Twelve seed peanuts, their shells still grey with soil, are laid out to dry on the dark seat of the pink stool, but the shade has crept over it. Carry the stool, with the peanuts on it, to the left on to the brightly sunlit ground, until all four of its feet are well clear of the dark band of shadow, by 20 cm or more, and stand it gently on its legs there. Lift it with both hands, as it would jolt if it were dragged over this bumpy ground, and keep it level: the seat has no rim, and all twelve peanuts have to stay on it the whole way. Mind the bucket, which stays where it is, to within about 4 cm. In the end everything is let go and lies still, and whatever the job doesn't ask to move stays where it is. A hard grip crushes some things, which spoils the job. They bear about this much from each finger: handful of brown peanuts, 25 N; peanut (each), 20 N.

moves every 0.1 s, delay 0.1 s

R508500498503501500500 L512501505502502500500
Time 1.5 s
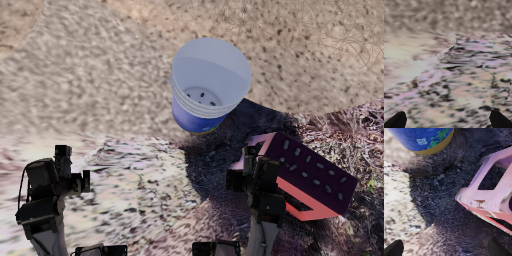C571 R564726286499589546600500501092 L426722285498588548600501502092

R516499496505503500500 L524502509503505500500
R522499493508504500500 L536503513505507499500
R523493492512503500500 L539501515508506499500
R521490492515502499500 L539499516510505499500
R513489497513500499500 L527494513510502499500
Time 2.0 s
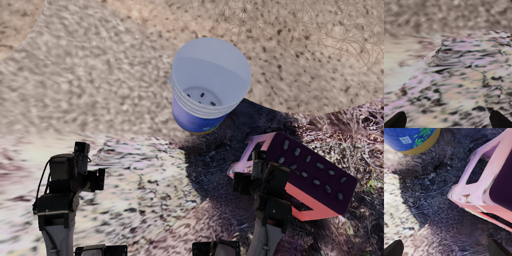C571 R573728283503588548600501492092 L438726288504588548599501490092

R512491497513499499500 L526492513511501499500
R514493497513500498500 L529493514511501498500
R519495492514502498500 L537496514511503498500
R512492496512500497500 L528493512510502498500
R511490496513499497500 L527493513510501498500
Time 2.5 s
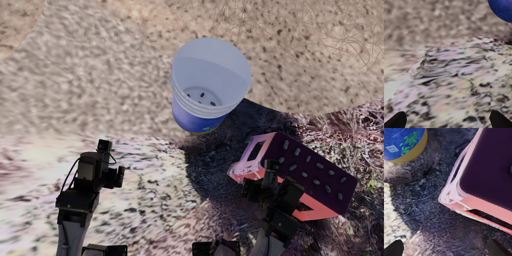C571 R581729278507583556599502485092 L453729292509585552598501481092

R513492496513500496500 L530494514511501498500
R518495492513502496500 L538498514511503498500
R512493496512500496500 L529497513509501497500
R511492497512499495500 L528496514510500497500
R512494496513500495500 L532498516510500497500
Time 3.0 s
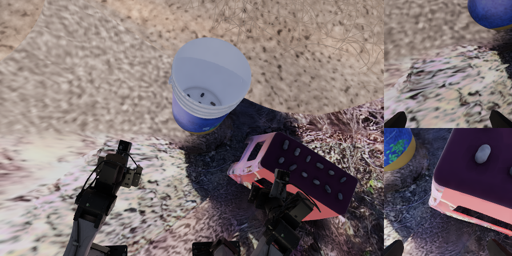C571 R588730274513577562598501478092 L466730295514580558597502474092

R517496491513502495500 L541503515510503498500
R511494495511500495500 L532501514508501497500
R512493497512500494500 L530501515509500497500
R513495496512500493500 L533500514510500497500
R517498492513502493500 L542502513510502497500
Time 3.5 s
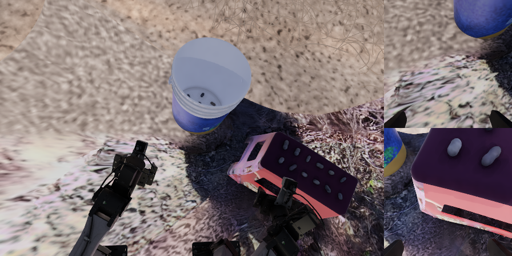C571 R595733270519571567596501471092 L479732298518576563595503469092

R513494496511500493500 L534501512508501497500
R513493498511500493500 L532501513509500496500
R516494497512500492500 L534501512510500496500
R520498492512502492500 L542503510510502496500
R514495495511500493500 L534501509508501496500
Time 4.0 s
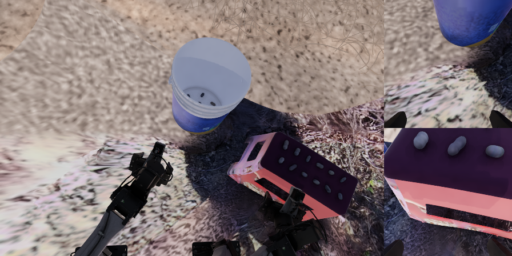C571 R603736265527565571593502462092 L493736299523571567593505463092

R514493497511499492500 L533500509509500496500
R516494496511499491500 L535499508510500495500
R520498493512501491500 L544502507511502495500
R514495496510500492500 L535502506509501496500
R515493497510499491500 L534502507509500496500
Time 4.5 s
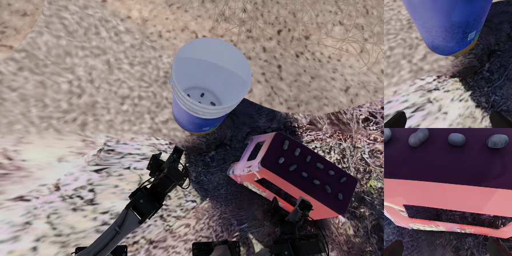C571 R611741260535558574589503455092 L508739299529566570590506457092

R517493496510499491500 L536500506510500495500
R522498492510500491500 L543502503511501494500
R516498496508499493500 L534502503509500495500
R517499496509498493500 L533501503509500494500
R518499495509498492500 L535500503510500494500
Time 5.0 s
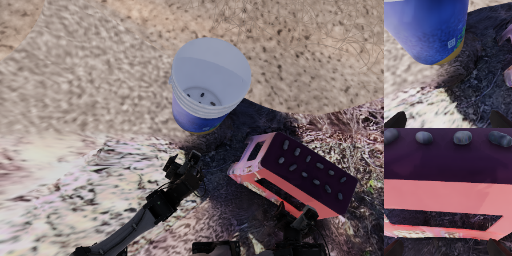C571 R618743256542550576587503450092 L522743298534560573587509452092

R522502491510499493500 L543502500511501493500
R516500495508498493500 L535503500508500495500
R516498496508498492500 L534503500509500495500
R518499495508497491500 L535500500510500494500
R522503491509498492500 L542500497511501493500
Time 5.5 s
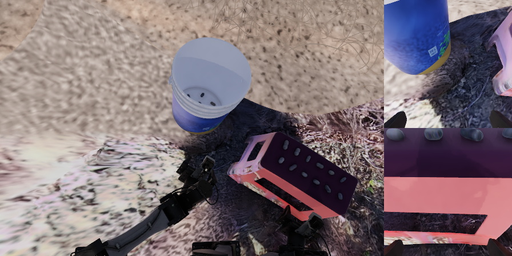C571 R625746252546543577585504447092 L535747296538553576586510450092

R516501493508498494500 L534499497509501494500
R515500494508497493500 L534498497510501493500
R516499494508497492500 L536495498511501492500
R520505491509497492500 L543497495512501492500
R514504494507497494500 L536497495510501494500
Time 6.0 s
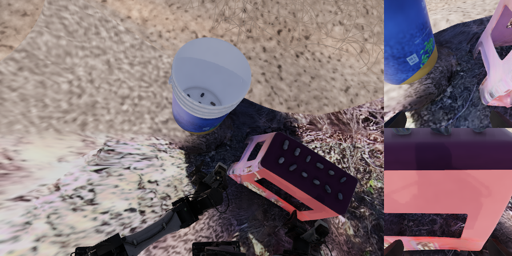C571 R634751247549536579584504446092 L548752293543546578584511447092

R513503495508496493500 L537493495511501493500
R514503495508496492500 L538488496512501491500
R516509492509496493500 L544489494513502489500
R511506494507497494500 L536490494511501491500
R510505495507496493500 L535492492511501491500
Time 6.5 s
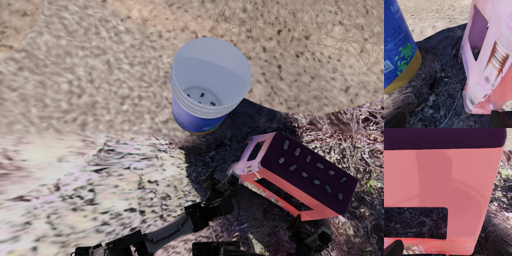C571 R641758243551530581584506446092 L561758288548538579581515444092

R509504497507495492500 L534489494511501490500
R510508496507495494500 L535489493511501490500
R507508497506495495500 L532492492510501491500
R504502498505495495500 L525490495509500492500
R502501499505496495500 L521488497508500492500
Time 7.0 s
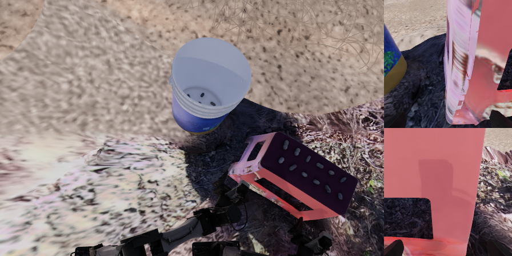C571 R645763241551523583585505447092 L572762284553529580579517442092

R501501499504496496500 L518487498507499492500
R500502500504496497500 L516488498506499493500
R499502500504496497500 L515490497505499493500
R499502500504496497500 L515491497505500494500
R499503500504496498500 L514492498505500494500
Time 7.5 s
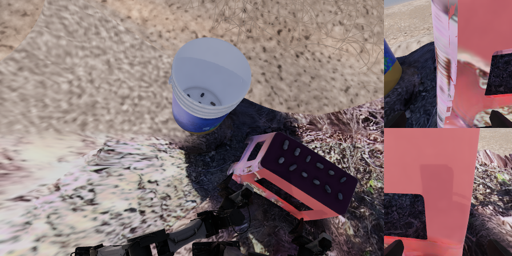C571 R647765240550520584586503448092 L577763283554523581579517442092

R498503500504496499500 L514492497505500494500
R497502501504497499500 L512492498504499495500
R497500501503497499500 L510490498504499495500
R496499501503497499500 L508489500503499495500
R496499501503497500500 L507490501503499495500
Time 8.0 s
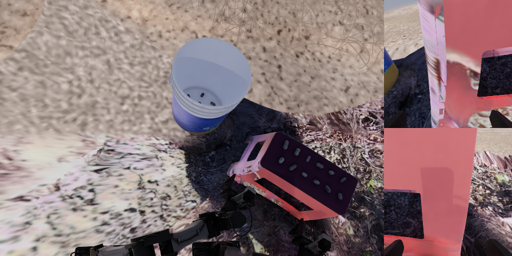C571 R648766240550518585586502449092 L579763281555521581579517441092

R496499501503497500500 L506491501502499496500
R496499501503497500500 L506492501502499496500
R496500501502498500500 L505493501502499497500
R497500501 L503496500
R498500501 L502498499
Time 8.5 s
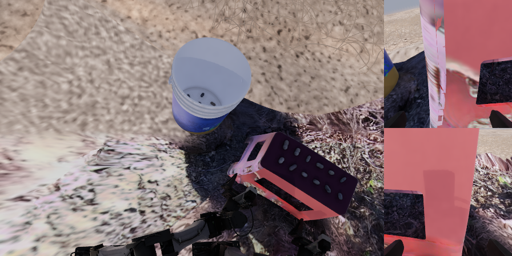C571 R647766240548516586587503451092 L581761282555517582580516442092

hold
hold
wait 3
R505500503 L503502502
R510499506501500501500 L507502505
R516499513 L511503509
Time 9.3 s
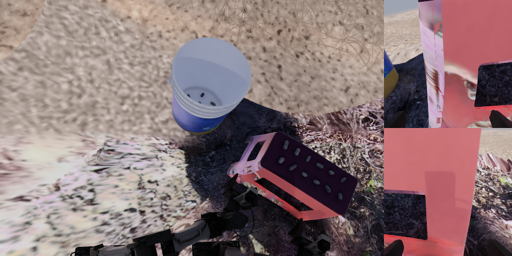C571 R647766240548516586587504451092 L582761282555516582580515443092

R521498518 L512505514501501501500
R524495523500501498500 L513508518
R525493521499503497500 L511510521
R522493514499504497500 L508508520
R521492511498504496500 L506508517499502503500
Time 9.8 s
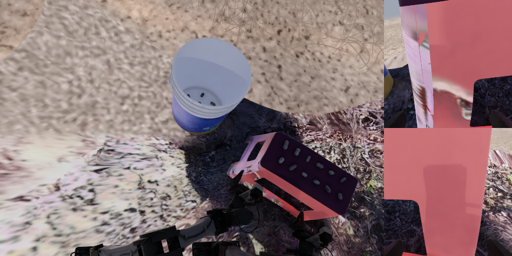C571 R650769248545515588588509454092 L587761286555512583581515444092

R521493510498504496500 L506509514498502504500
R519494511498503496500 L507512512498503505500
R517494510498503496500 L506514512498503505500
R515493506498503496500 L503515509498503506500
R515493506498503496500 L502515509498502506500
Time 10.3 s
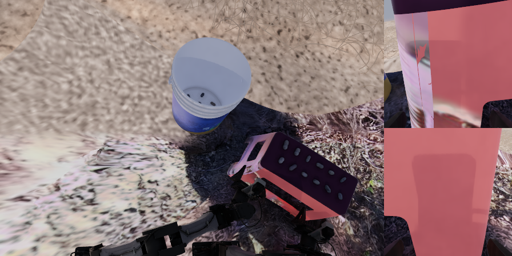C571 R653769251545516588588509453092 L590760290555511583582513444092

R515493508499503496500 L503513509498502506500
R515494509499503496500 L504512510498503505500
R513494508499503496500 L502513510497503505500
R513493506498503496500 L500514509497503506500
R512492504498503495492 L500514507497502506492
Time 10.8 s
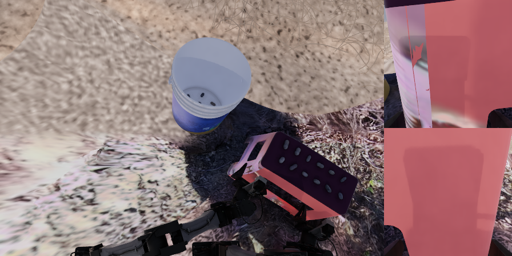C571 R654770254546516587587509452092 L591760293555511583582514444092

R512492503498503496492 L500513505498502506492
R511492502498502496495 L500512504498502505495
R511492502498502496500 L500513503498503505500
R511492503498502496500 L500513503497503505500
R508495502499502497500 L500512503498502505500
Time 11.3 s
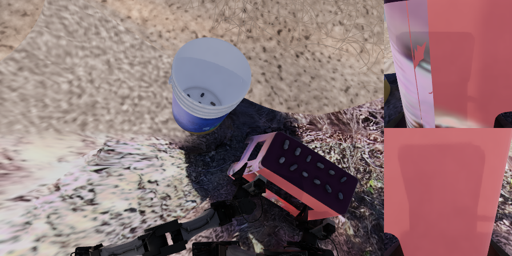C571 R656769254547515587587507452085 L591761294555512583582514444084

R504498501499501499491 L500510502498502504491
R502499500500501499491 L500506500499501502491
L501503498499501501495
L502501496
L502501497
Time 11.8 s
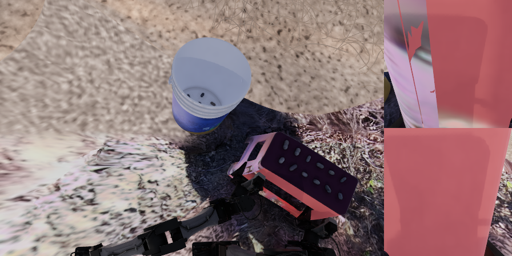C571 R657768255549515586587505450076 L591763295555515582581517443076

L501501498
R500500500500500500479 L501501498500501499478
R500501500500500500479 L501500498500501499478
R501501498500501500486 L501500498500501499480
R501501498500501500486 L501501498500501499480
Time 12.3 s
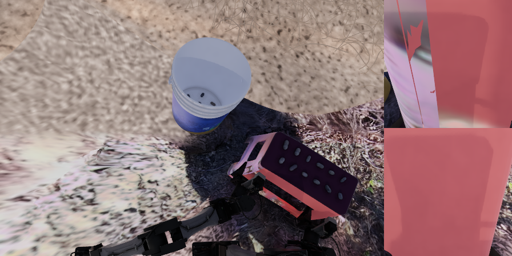C571 R657767255547515587587505451070 L591763295555515582580517443075

R501501498500501500486 L501501498500501499480
L501500498
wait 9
R501498499 L501498499
R501496499 L501495499
R501489499 L501489499
R501483499 L501483499
R501474499 L501475499
R501465499500501499490 L501467499
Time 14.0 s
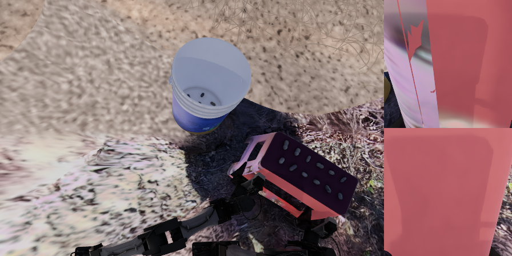C571 R657767255547515587587505451070 L591763295555515582581517443075

R501458499 L501460499499501499490
R501453499 L500453499
R500455500 L498452499
R499458500 L496452499
R498464501502498499490 L496456499503499502490
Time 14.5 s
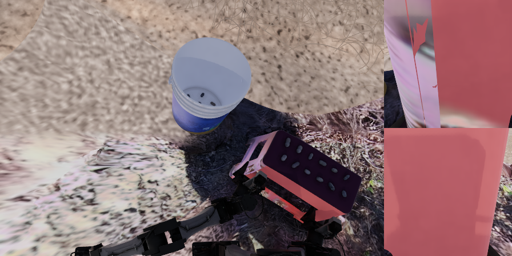C571 R658762254550517585586504449070 L592761295556516581580512442075

R498466501503498498490 L496458499504499502490
R497467502503498497490 L495460499504499501490
R497467502503498496490 L495461499504499501490
R497467502503498496490 L495461499504499501490
R497466502503498496490 L495461499505499501490
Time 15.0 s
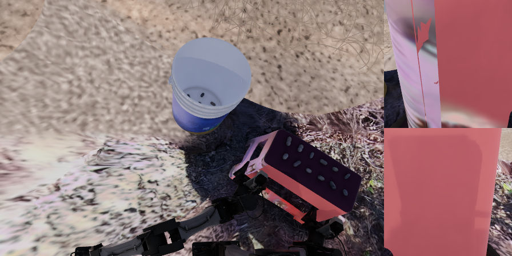C571 R658761254549519585586506449070 L592759295556517581580512442075

R498468502503498495490 L495463499505499501490
R498474502502498495490 L496469499504499501490
R499484501501498496490 L498480499504500501490
R500493501500498496490 L499491499
R501498500499498496490 L500498500
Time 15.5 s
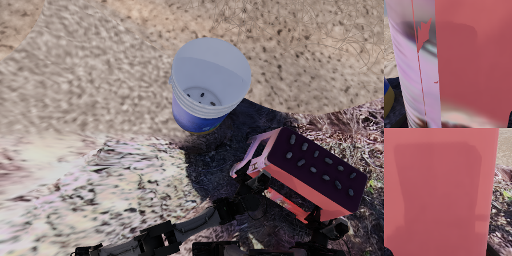C571 R657754255549516586586508449070 L591750295555515582581514443075

R501499501499499496490
R501499501499499496490
R499499502499498496490 L498500500
R498499501500498496490 L496499499502499500490
R494499504501496496490 L490499498502498500490
R490499506502495496490 L484500497502496499490
R483499511502492496490 L474501495503494498490
R478500514503491496490 L466502495503492498490
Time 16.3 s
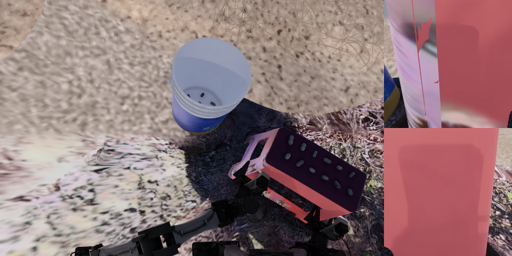C571 R656753256546514588588509453070 L588749294552513584583515446075

R471500518502490497490 L459502495502491498490
R468497519502490496490 L456501496501491498490
R472495516501491496490 L463500497500492498490
R471495516501491496490 L462501496500492498490
R469498518500491497490 L460504495499491498490
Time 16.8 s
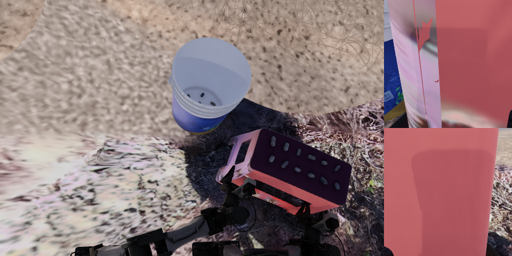C571 R645752262533511594593510466070 L573747290540509591590516459075

R467501518500490497490 L458506496498491499490
R465502520499490498490 L456506496498491499490
R463503520499490498490 L455507495498490499490
R463504520499490498490 L455508495497491499490
R461506520498490498490 L455508495497490499490
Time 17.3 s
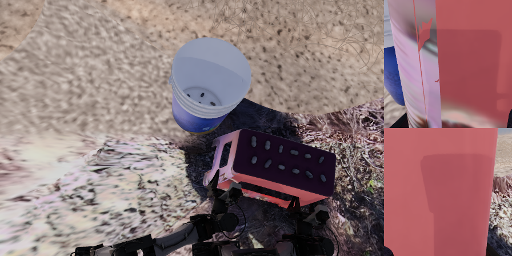C571 R632748270520509598597510480070 L557744287527507596595516472075

R460507520498490498490 L454509495497490499490
R460508520498490499490 L455509495497491499490
R459510520498490499490 L454509495497491500490
R458511520498491499490 L454509495497491500490
R458512519498491499490 L455509496497492500490
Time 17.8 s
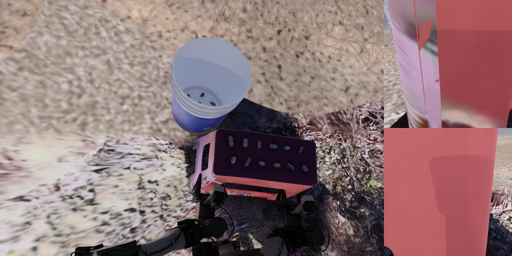C571 R617745278506508599599509493070 L540741284514507599598514485075

R457511518498492499490 L455509497497492500490
R457511517498493499490 L455510498497493500490
R459512515498494499490 L458510499497494499490
R462513513498495499490 L461512500497496499490
R468515510498497499490 L467513501497497499490
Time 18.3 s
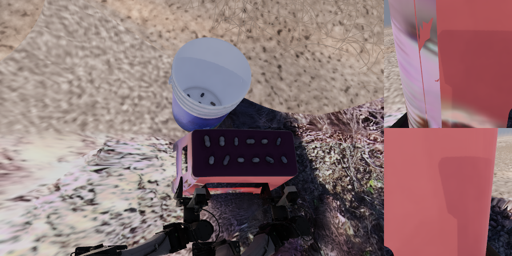C571 R600743285495508600599509505070 L522739282502507600599515497075

R473516507498498499490 L472513501497498499490
R478516505 L478513501497499499490
R482515504498499498490 L481514501
R485515503 L484514501
R488516502 L487514501497500499490
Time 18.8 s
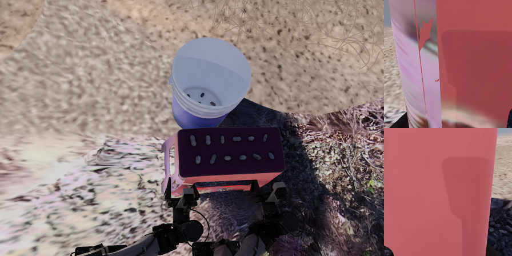C571 R590743288491508599599509509070 L513739282499507600599515500075

R489516502498500498490 L488514501
R490517501 L489514501
R492516501 L491515501
R492516501 L492514501
R492516501 L492514502
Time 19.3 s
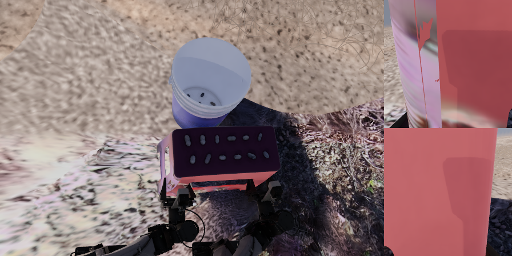C571 R587743288490508599599509510070 L509739282497507600599515502075

R494516500 L493514501
R497517499 L496514501498501499490
R499517499498501498490 L498514502497501499490
R499517499498501498490 L499515502497501499490
R499517499498501498490 L499515502497501499490
R499517499498501498490 L499515502497501499490
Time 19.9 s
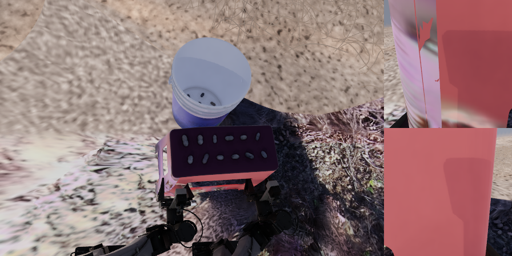C571 R585743289489508599599509510070 L507739282497507600599515502075

R499514500 L499513501
R500508501 L499508501
R501503501500500497490 L500504501
R502500501500500497490 L501502501
R502499501501500497490
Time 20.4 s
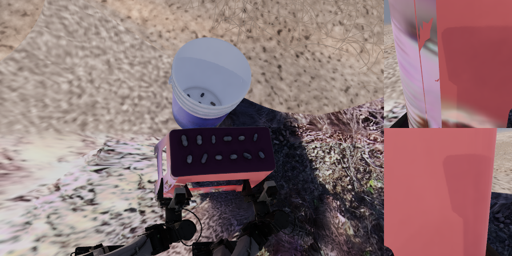C571 R584747288490511599599511509070 L507742282498509600599516501075

R502499501501500497490
R502499501501500497490
R502499501501500497490
R502499500501500497490
R502498500501500497490
R502498500501500497490
R502498500501500497490
R502498500501500497490
R500498501501500497490 L499500501
R497498501501500497490 L497500501
R489497502501499497490 L489501501
R482496503 L481499501
R471493503 L471497501
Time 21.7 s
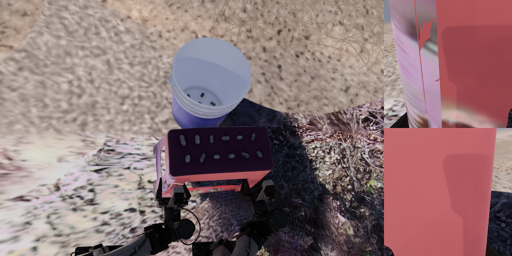C571 R582748289489511599599510510070 L505744283497510599599515501075

R466492503 L465495502
R462493501501501500490 L462494503
R461494501 L462494504502503501490
R463497499 L463494504502503501490
R466499499499503502490 L466494505501504502490
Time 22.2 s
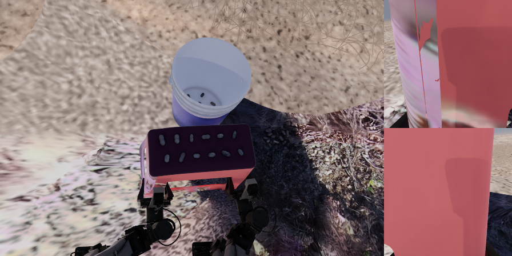C571 R566746290488510599599508511070 L488744283496510599599512503075

R470502498499504502490 L470495505501504503490
R472503498498504503490 L472495506501505503490
R474505497498504503490 L474497505501505503490
R476505497498504503490 L476497506501505503490
R477506497498504503490 L477497506501505504490
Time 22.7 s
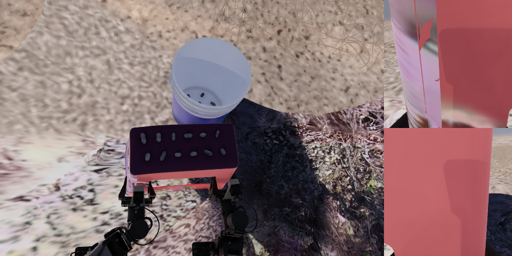C571 R552745290490509599599507510070 L474744284498510599599512501075

R477505497498504503490 L478496506501505504490
R477504497498504503490 L477495506501505504490
R476503498499504503490 L477495507501505504490
R475501499499504503490 L475495508501505504490
R473499500500504503490 L474495508502505504490
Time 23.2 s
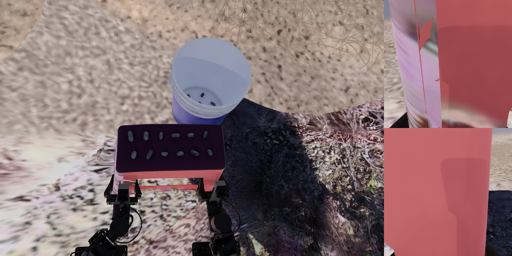C571 R540746289493511599600508506070 L463745285501512599599512497075

R473496500502504503490 L474492508503505504490
R473491500503504503490 L474489509504505503490
R474488501503504502490 L475486510505505503490
R474488502503504502490 L476484510506505503490
R474488502503504502490 L475481511507505504490
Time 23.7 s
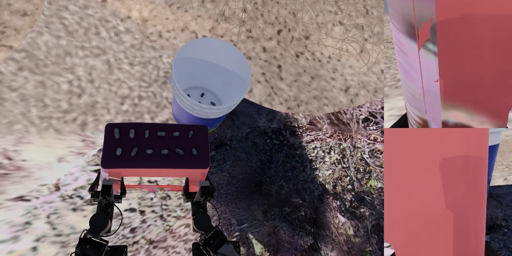C571 R528749288497512599600508502070 L450748288505517599599512493075

R473490502502504502490 L475481511508505505490
R472490503502504502490 L474480513509506505490
R472492503501505503490 L473477514510506506490
R470492504501506504490 L472475518511507507490
R468491505502506505490 L470470520513508508490
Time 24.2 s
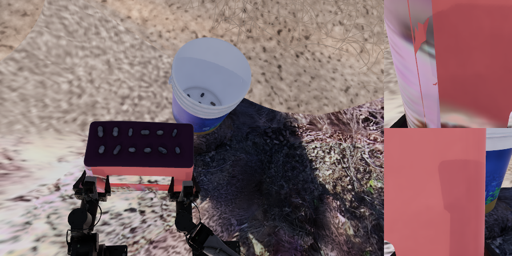C571 R515749289499512599600505500070 L437751290507521598599508491075

R464489507503507506490 L466462522516508509490
R462487508503507508490 L464455525518509510490
R473488506503506509490 L475455521518508510490
R473490507503506509490 L475455522518508511490
R470492508503506509490 L470456522518507511490
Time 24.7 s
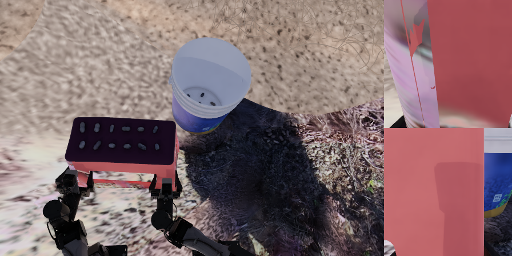C571 R500749291503511599600501497070 L422754294511523597599505488075

R466491510502505510490 L468456524518507511490
R464493512502505509490 L466457525518507511490
R464494512502505509490 L465458526518507511490
R462497514502505510490 L463460526517507512490
R461500515502504509490 L463464526516506512490
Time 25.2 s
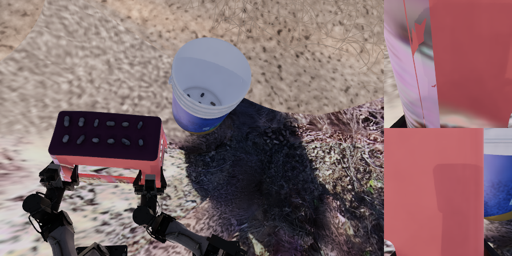C571 R485748295505509599600502495070 L408753300513520597599506486075

R461502516502503509490 L463468525515506511490
R461504517502503508490 L462472526515505511490
R473503512501503507490 L475473520513505510490
R474504513501503506490 L475477520512505510490
R472506515501503506490 L473480521512505509490
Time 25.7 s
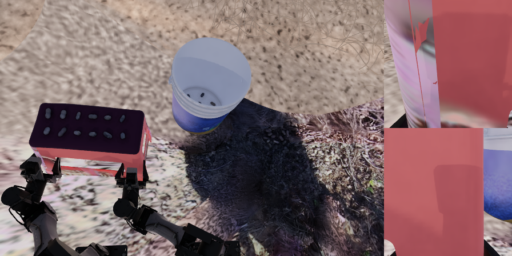C571 R470750301505507600600506495070 L393752306512516598599509486075

R463510519501502506490 L465484525512504509490
R462514520501501505490 L464490524511504509490
R463515521500501505490 L464491524511503509490
R467514519500501504490 L468490522511503509490
R471514518500501504490 L471491521510503509490
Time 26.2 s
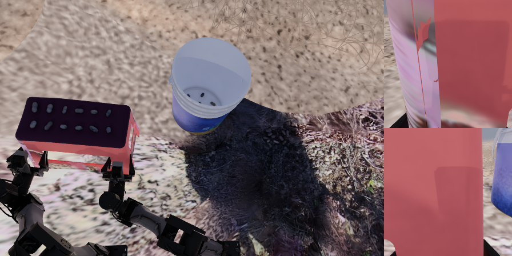C571 R456754308505505600600508495070 L379755313512514598599510487075

R476513516500501504490 L476492518510503508490
R479512515500501503490 L480491517510503508490
R484511513500501503490 L484491514509503508490
R487510511 L487490512509503508490
R489509510 L490489511509503508490
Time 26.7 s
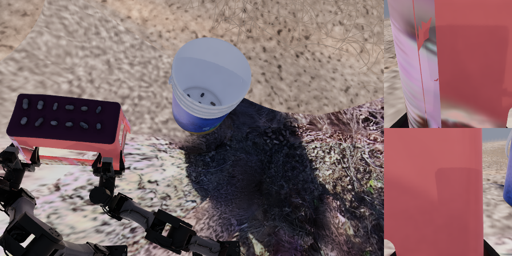C571 R448759312505504600599509495069 L370758317511512599598512487075

R491509510 L491490511508503508490
R492509509 L492491510508503508490
R493509509 L493490510508503508490
R493510509 L493491510508503508490
R493511508499500502490 L493492510508503508490
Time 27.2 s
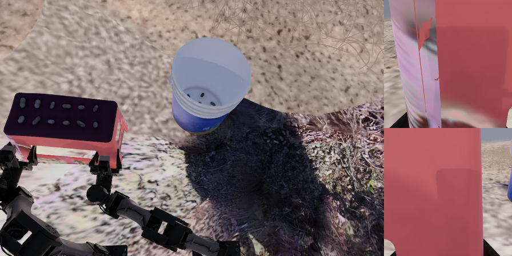C571 R445761314505503600599510495069 L367760319511511599599512488075

R495510507 L495491509508503508490
R496508506 L497489508508503508490
R497505505 L497486508508503508490
R497505505 L497486507508503508490
R497505505 L497486507508503508490
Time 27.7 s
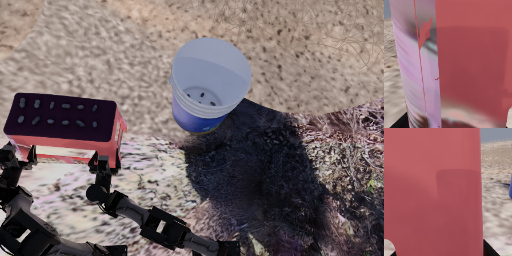C571 R444762315505503600599510495069 L366761319511511599599512488075

R497505505 L497486507508503508490
R497505504 L498486506508503508490
R498504503 L500486505507503507490
R498503501 L500486504507502508490
R498503501 L500486502506502507490
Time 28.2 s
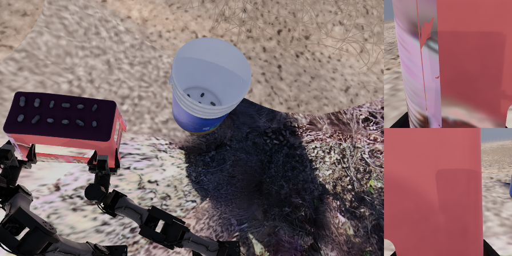C571 R443763315506503600599511494069 L365761320512509599598512487075

R498502501 L499489501505501507490
R498502501 L499491500504501506490
R498501501 L499494500503500505490
R498501501499498498490 L499496500502500504490
R498501501499498497490 L499497500502500504490
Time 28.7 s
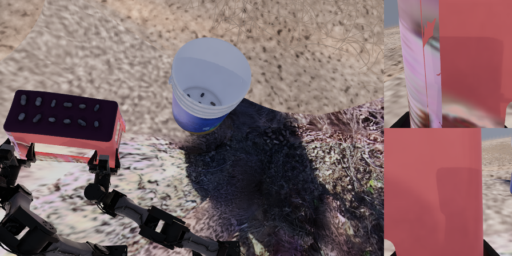C571 R443763315507504600599514493069 L365758321513506599598515486075

R498501501499498497490 L499498500501500504490
R498500501499498497490 L499498500501500504490
R498500500499498497490 L499498500501500504490
R498500500499498497490 L499498500501500504490
R498500501499498497490 L499498500501500504490
R498500500499498497490 L500498500501500504490
R498500500499498497490 L500498500501500504490
R498500500499498497490 L499498500501500503490
R498500500499498497490 L499498500501500503490
R498501499501498497490 L500499499502500503490
R498501498502498497490 L500500499503500502490
R498503497503499497490 L500502498505500501490
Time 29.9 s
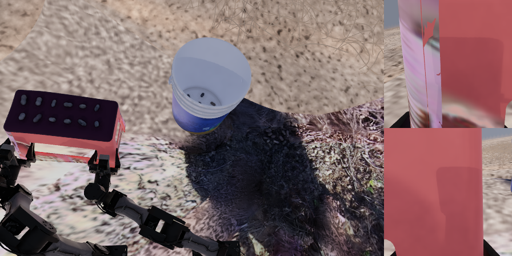C571 R443763315506504600599514493069 L365758321513505599598516486075

R498506496505499498490 L501504496506500501490
R498510494506499499490 L500506495506500501490
R499512494506499499490 L500507493506500501490
R500512494504499499490 L500509493504499500490
R500514494503499499490 L500511493
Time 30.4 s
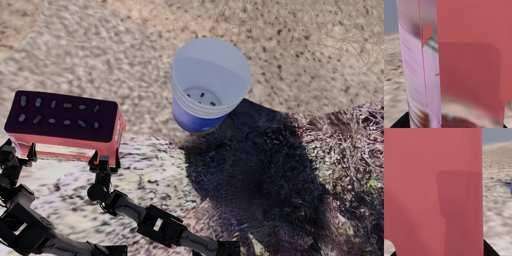C571 R443765316507500600599513494069 L366760322514500599598516486075

R500515494 L500511493
R500516494 L500512492
R500515494 L500512492
R500517494 L500514492
R500519494 L500517493
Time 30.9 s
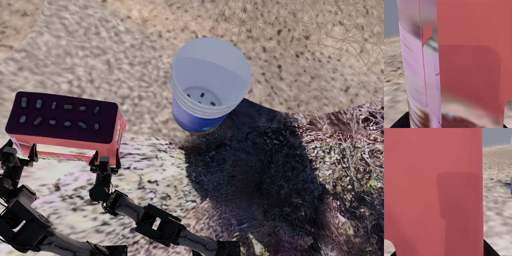C571 R443766316507498600599513494069 L366762322515497599598516486075

R500520494 L500518493
R500519494 L500517492
R500518494 L500516493
R500518495 L500516493
R500517495 L500516493
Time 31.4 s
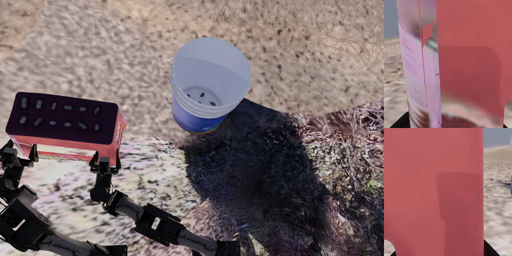C571 R443767316507497600599513494069 L366762322515496599598517486075

R500517495 L499516493
R499516495 L499516493497498500490
R499516495 L499516493497498500490
R499516495 L499516493497498500490
R499516495 L499516493497498500490
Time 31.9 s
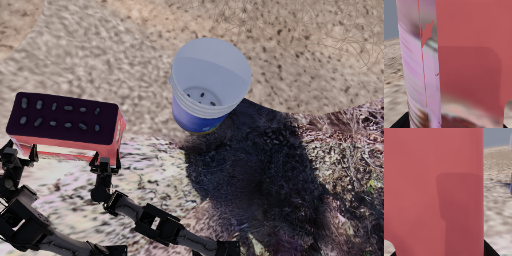C571 R443767316507497600599513494069 L366762322515496599597518486075

R499515496 L499516493497498499490
R499514497 L499515494497498499490
R499513497 L499515495497498499490
R499513497 L499515495497498499490
R500513497 L499514495497499499490
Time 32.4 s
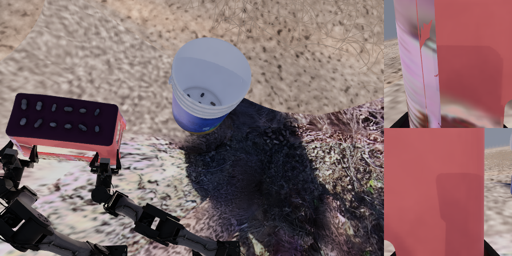C571 R443768315506496600599513494069 L366763321515496599597518486075

R500513497 L500512497
R501513498 L501509499
R502513498 L502508500
R502513498 L502508500
R502512498 L502508500
R502512498 L502508500
R502512498 L502508500
R502512498 L502508500
R502512498 L502508500
R502512498 L502508500
R502512498 L502508500
R502512498 L502508500
R501511498498500501504 L501507500499500500504
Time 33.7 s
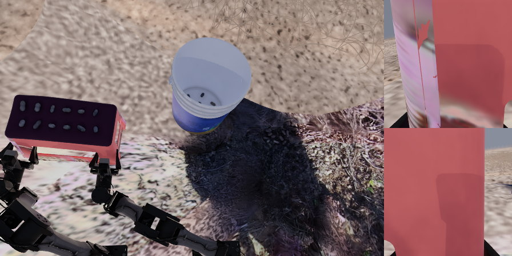C571 R443768315505496600599511495069 L365764320514497599598517487075

R501510498 L501507500
R501509499498500501506 L501506500499500500506
R501508499 L501506500
R501507499 L501504501498500495500
R501506499 L500503501497500493500
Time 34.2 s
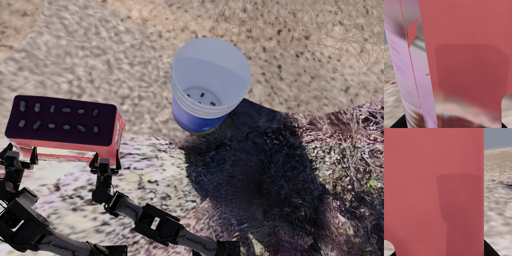C571 R443768315505496600599512496069 L365764319514496599596524487075

R500506499498501501508 L500503501497500493508
R500505500 L500502501497500492500
R500504500 L500502501497499492500
R500504500 L500502502497499490500
R500504500498501500514 L500502502497499490514
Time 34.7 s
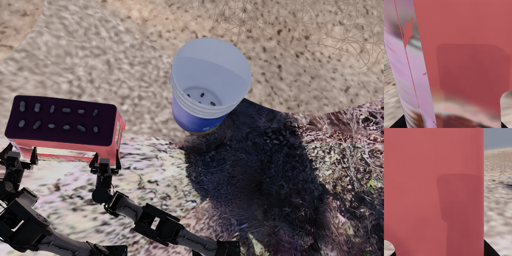C571 R443768315505496600599512496070 L365764319514496599596526487075

R500504500 L500501502497499490500
R502504500498502500495 L499502502496499487496
R507503500498506499487 L494503503495496484488
R505502499498504498494 L495503502495497484494
R501501499498502498500 L498504501495499484500
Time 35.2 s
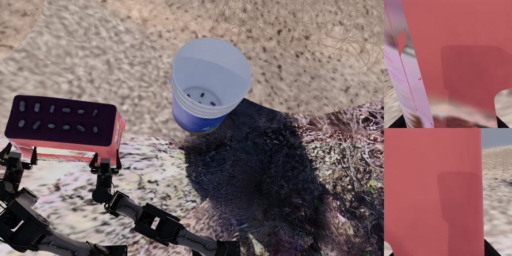C571 R443768315503496600599515497071 L365763319515496599594531487078

R501500499499502498521 L498503501495499485514
R502497499500502499521 L498503501496499487514
R504493499501503501511 L499500501497499491508
R506492501501504502500 L499497501499499495500
R507492502501504502500 L499495501
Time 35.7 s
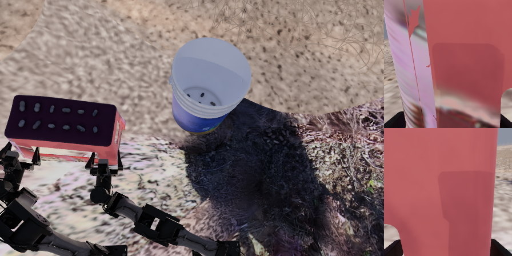C571 R441770314501499600599511499091 L365766319515498599597519486091

R506492502501504502500 L499494501
R506493502501503502500 L500493500
R505493502501503502500 L500493500
R503493502501502502500 L499494500
R502493502 L499495500
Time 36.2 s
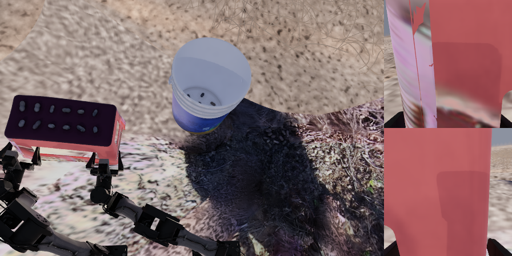C571 R442770314503499600599511497091 L365765319515498599598516486091

R501493502 L499497500
R500494501 L499498500
R500495500 L499498500
R500495500 L499498500
R500495500
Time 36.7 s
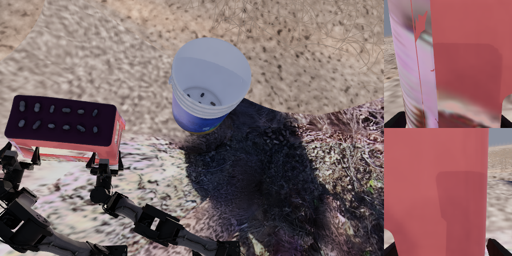C571 R442770314504498600599511496091 L365765319514498599598516486091

R500495500
R500495500
R499495500
R500496500
R499496500
R500496500
R500497500
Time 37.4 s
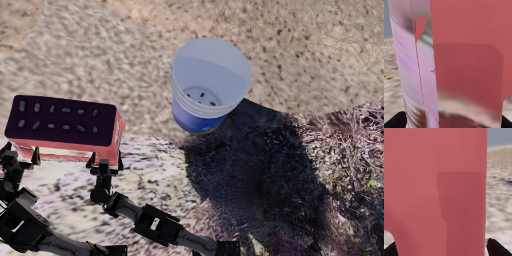C571 R442770314504498600599512496091 L365765319514498599598517486091

R500497500
R499497500
R500497500
R500497500
R500498500
hold
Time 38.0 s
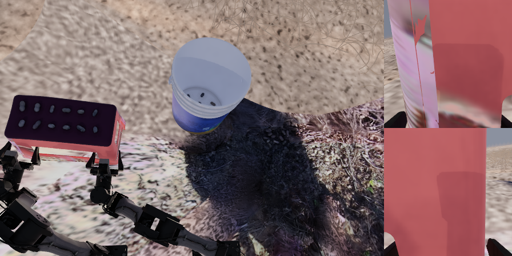C571 R442769314504498600599512496091 L365764319514498599597518487091

hold
R501501498 L500500498
R501502496 L501500496
R502502492 L501501492
R503503488 L501501488
R503504482 L499500483
R501506475 L497500477
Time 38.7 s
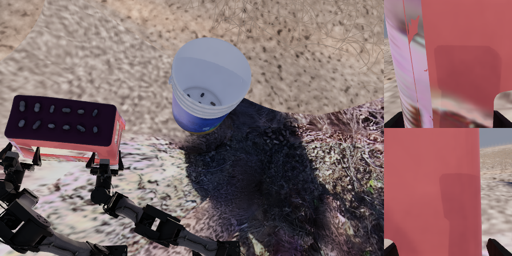C571 R443767314504497600599514496091 L366765318514498599598518487091

R499508470 L495499473
R500508471 L498500473
R501508474 L500500476
R503507482 L502500483499503499500
R504507485499502498500 L503500485499504498500
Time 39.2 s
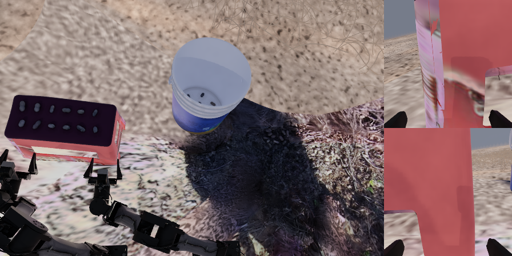C571 R441767305503497600599514497091 L363764309511497599598519490091

R504507487499501497500 L503500487499504498500
R504508486499501497500 L503502486499503498500
R503508485499500497500 L502503486499503497500
R502508485499500497500 L502503487499503497500
R502508485499500497500 L501502487499503497500
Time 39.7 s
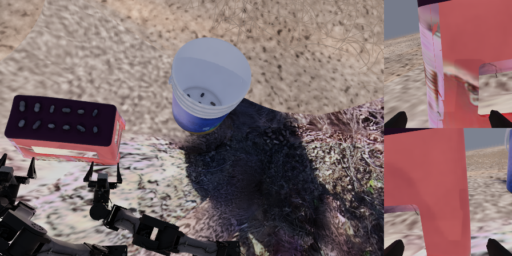C571 R442767301504497600599515496091 L363764305511497599597520489091

R502508488499500497500 L502502489499503497500
R502509491499500497500 L503502492499503497500
R503509494499501497500 L503502494499503497500
R503509495499501497500 L503502495499503497500
R502509495499500497500 L503503495499502497500
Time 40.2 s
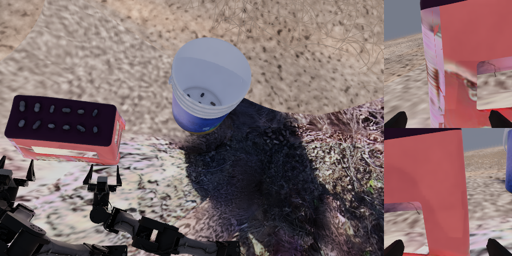C571 R442766299505496600599515496091 L363764303512497599597520489091

R502510495498500497500 L503503496499502497500
R501510496498500497500 L502503496499502497500
R500507497 L501502498
R500505499 L501502499
R500504500
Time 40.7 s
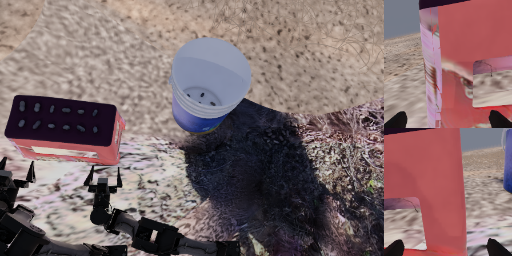C571 R443767297505497600599514496091 L364764302514497599597518487091

R500504500
R500503500
hold
hold
hold
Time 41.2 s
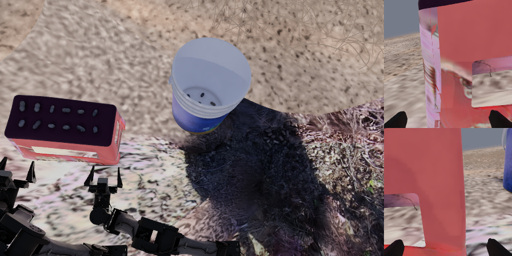C571 R443769297505498600599512495091 L364764302514497599597518486091

hold
hold
hold
hold
hold
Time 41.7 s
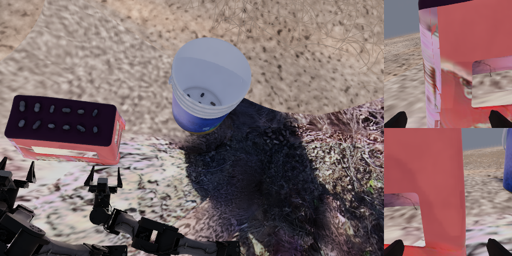C571 R443769297505498600599512495091 L364764302514497599597518486091

hold
hold
hold
hold
hold
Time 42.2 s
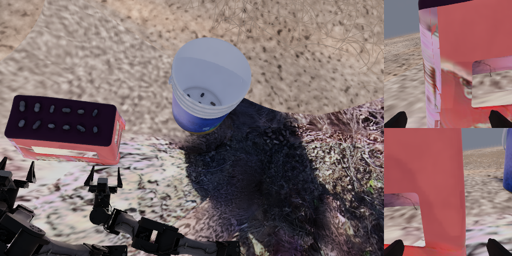C571 R443769297505498600599512495091 L364764302514497599597518486091

hold
hold
hold
hold
hold
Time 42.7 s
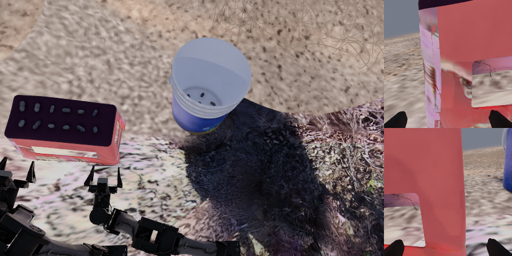C571 R443769297505498600599512495091 L364764302514497599597518486091

done
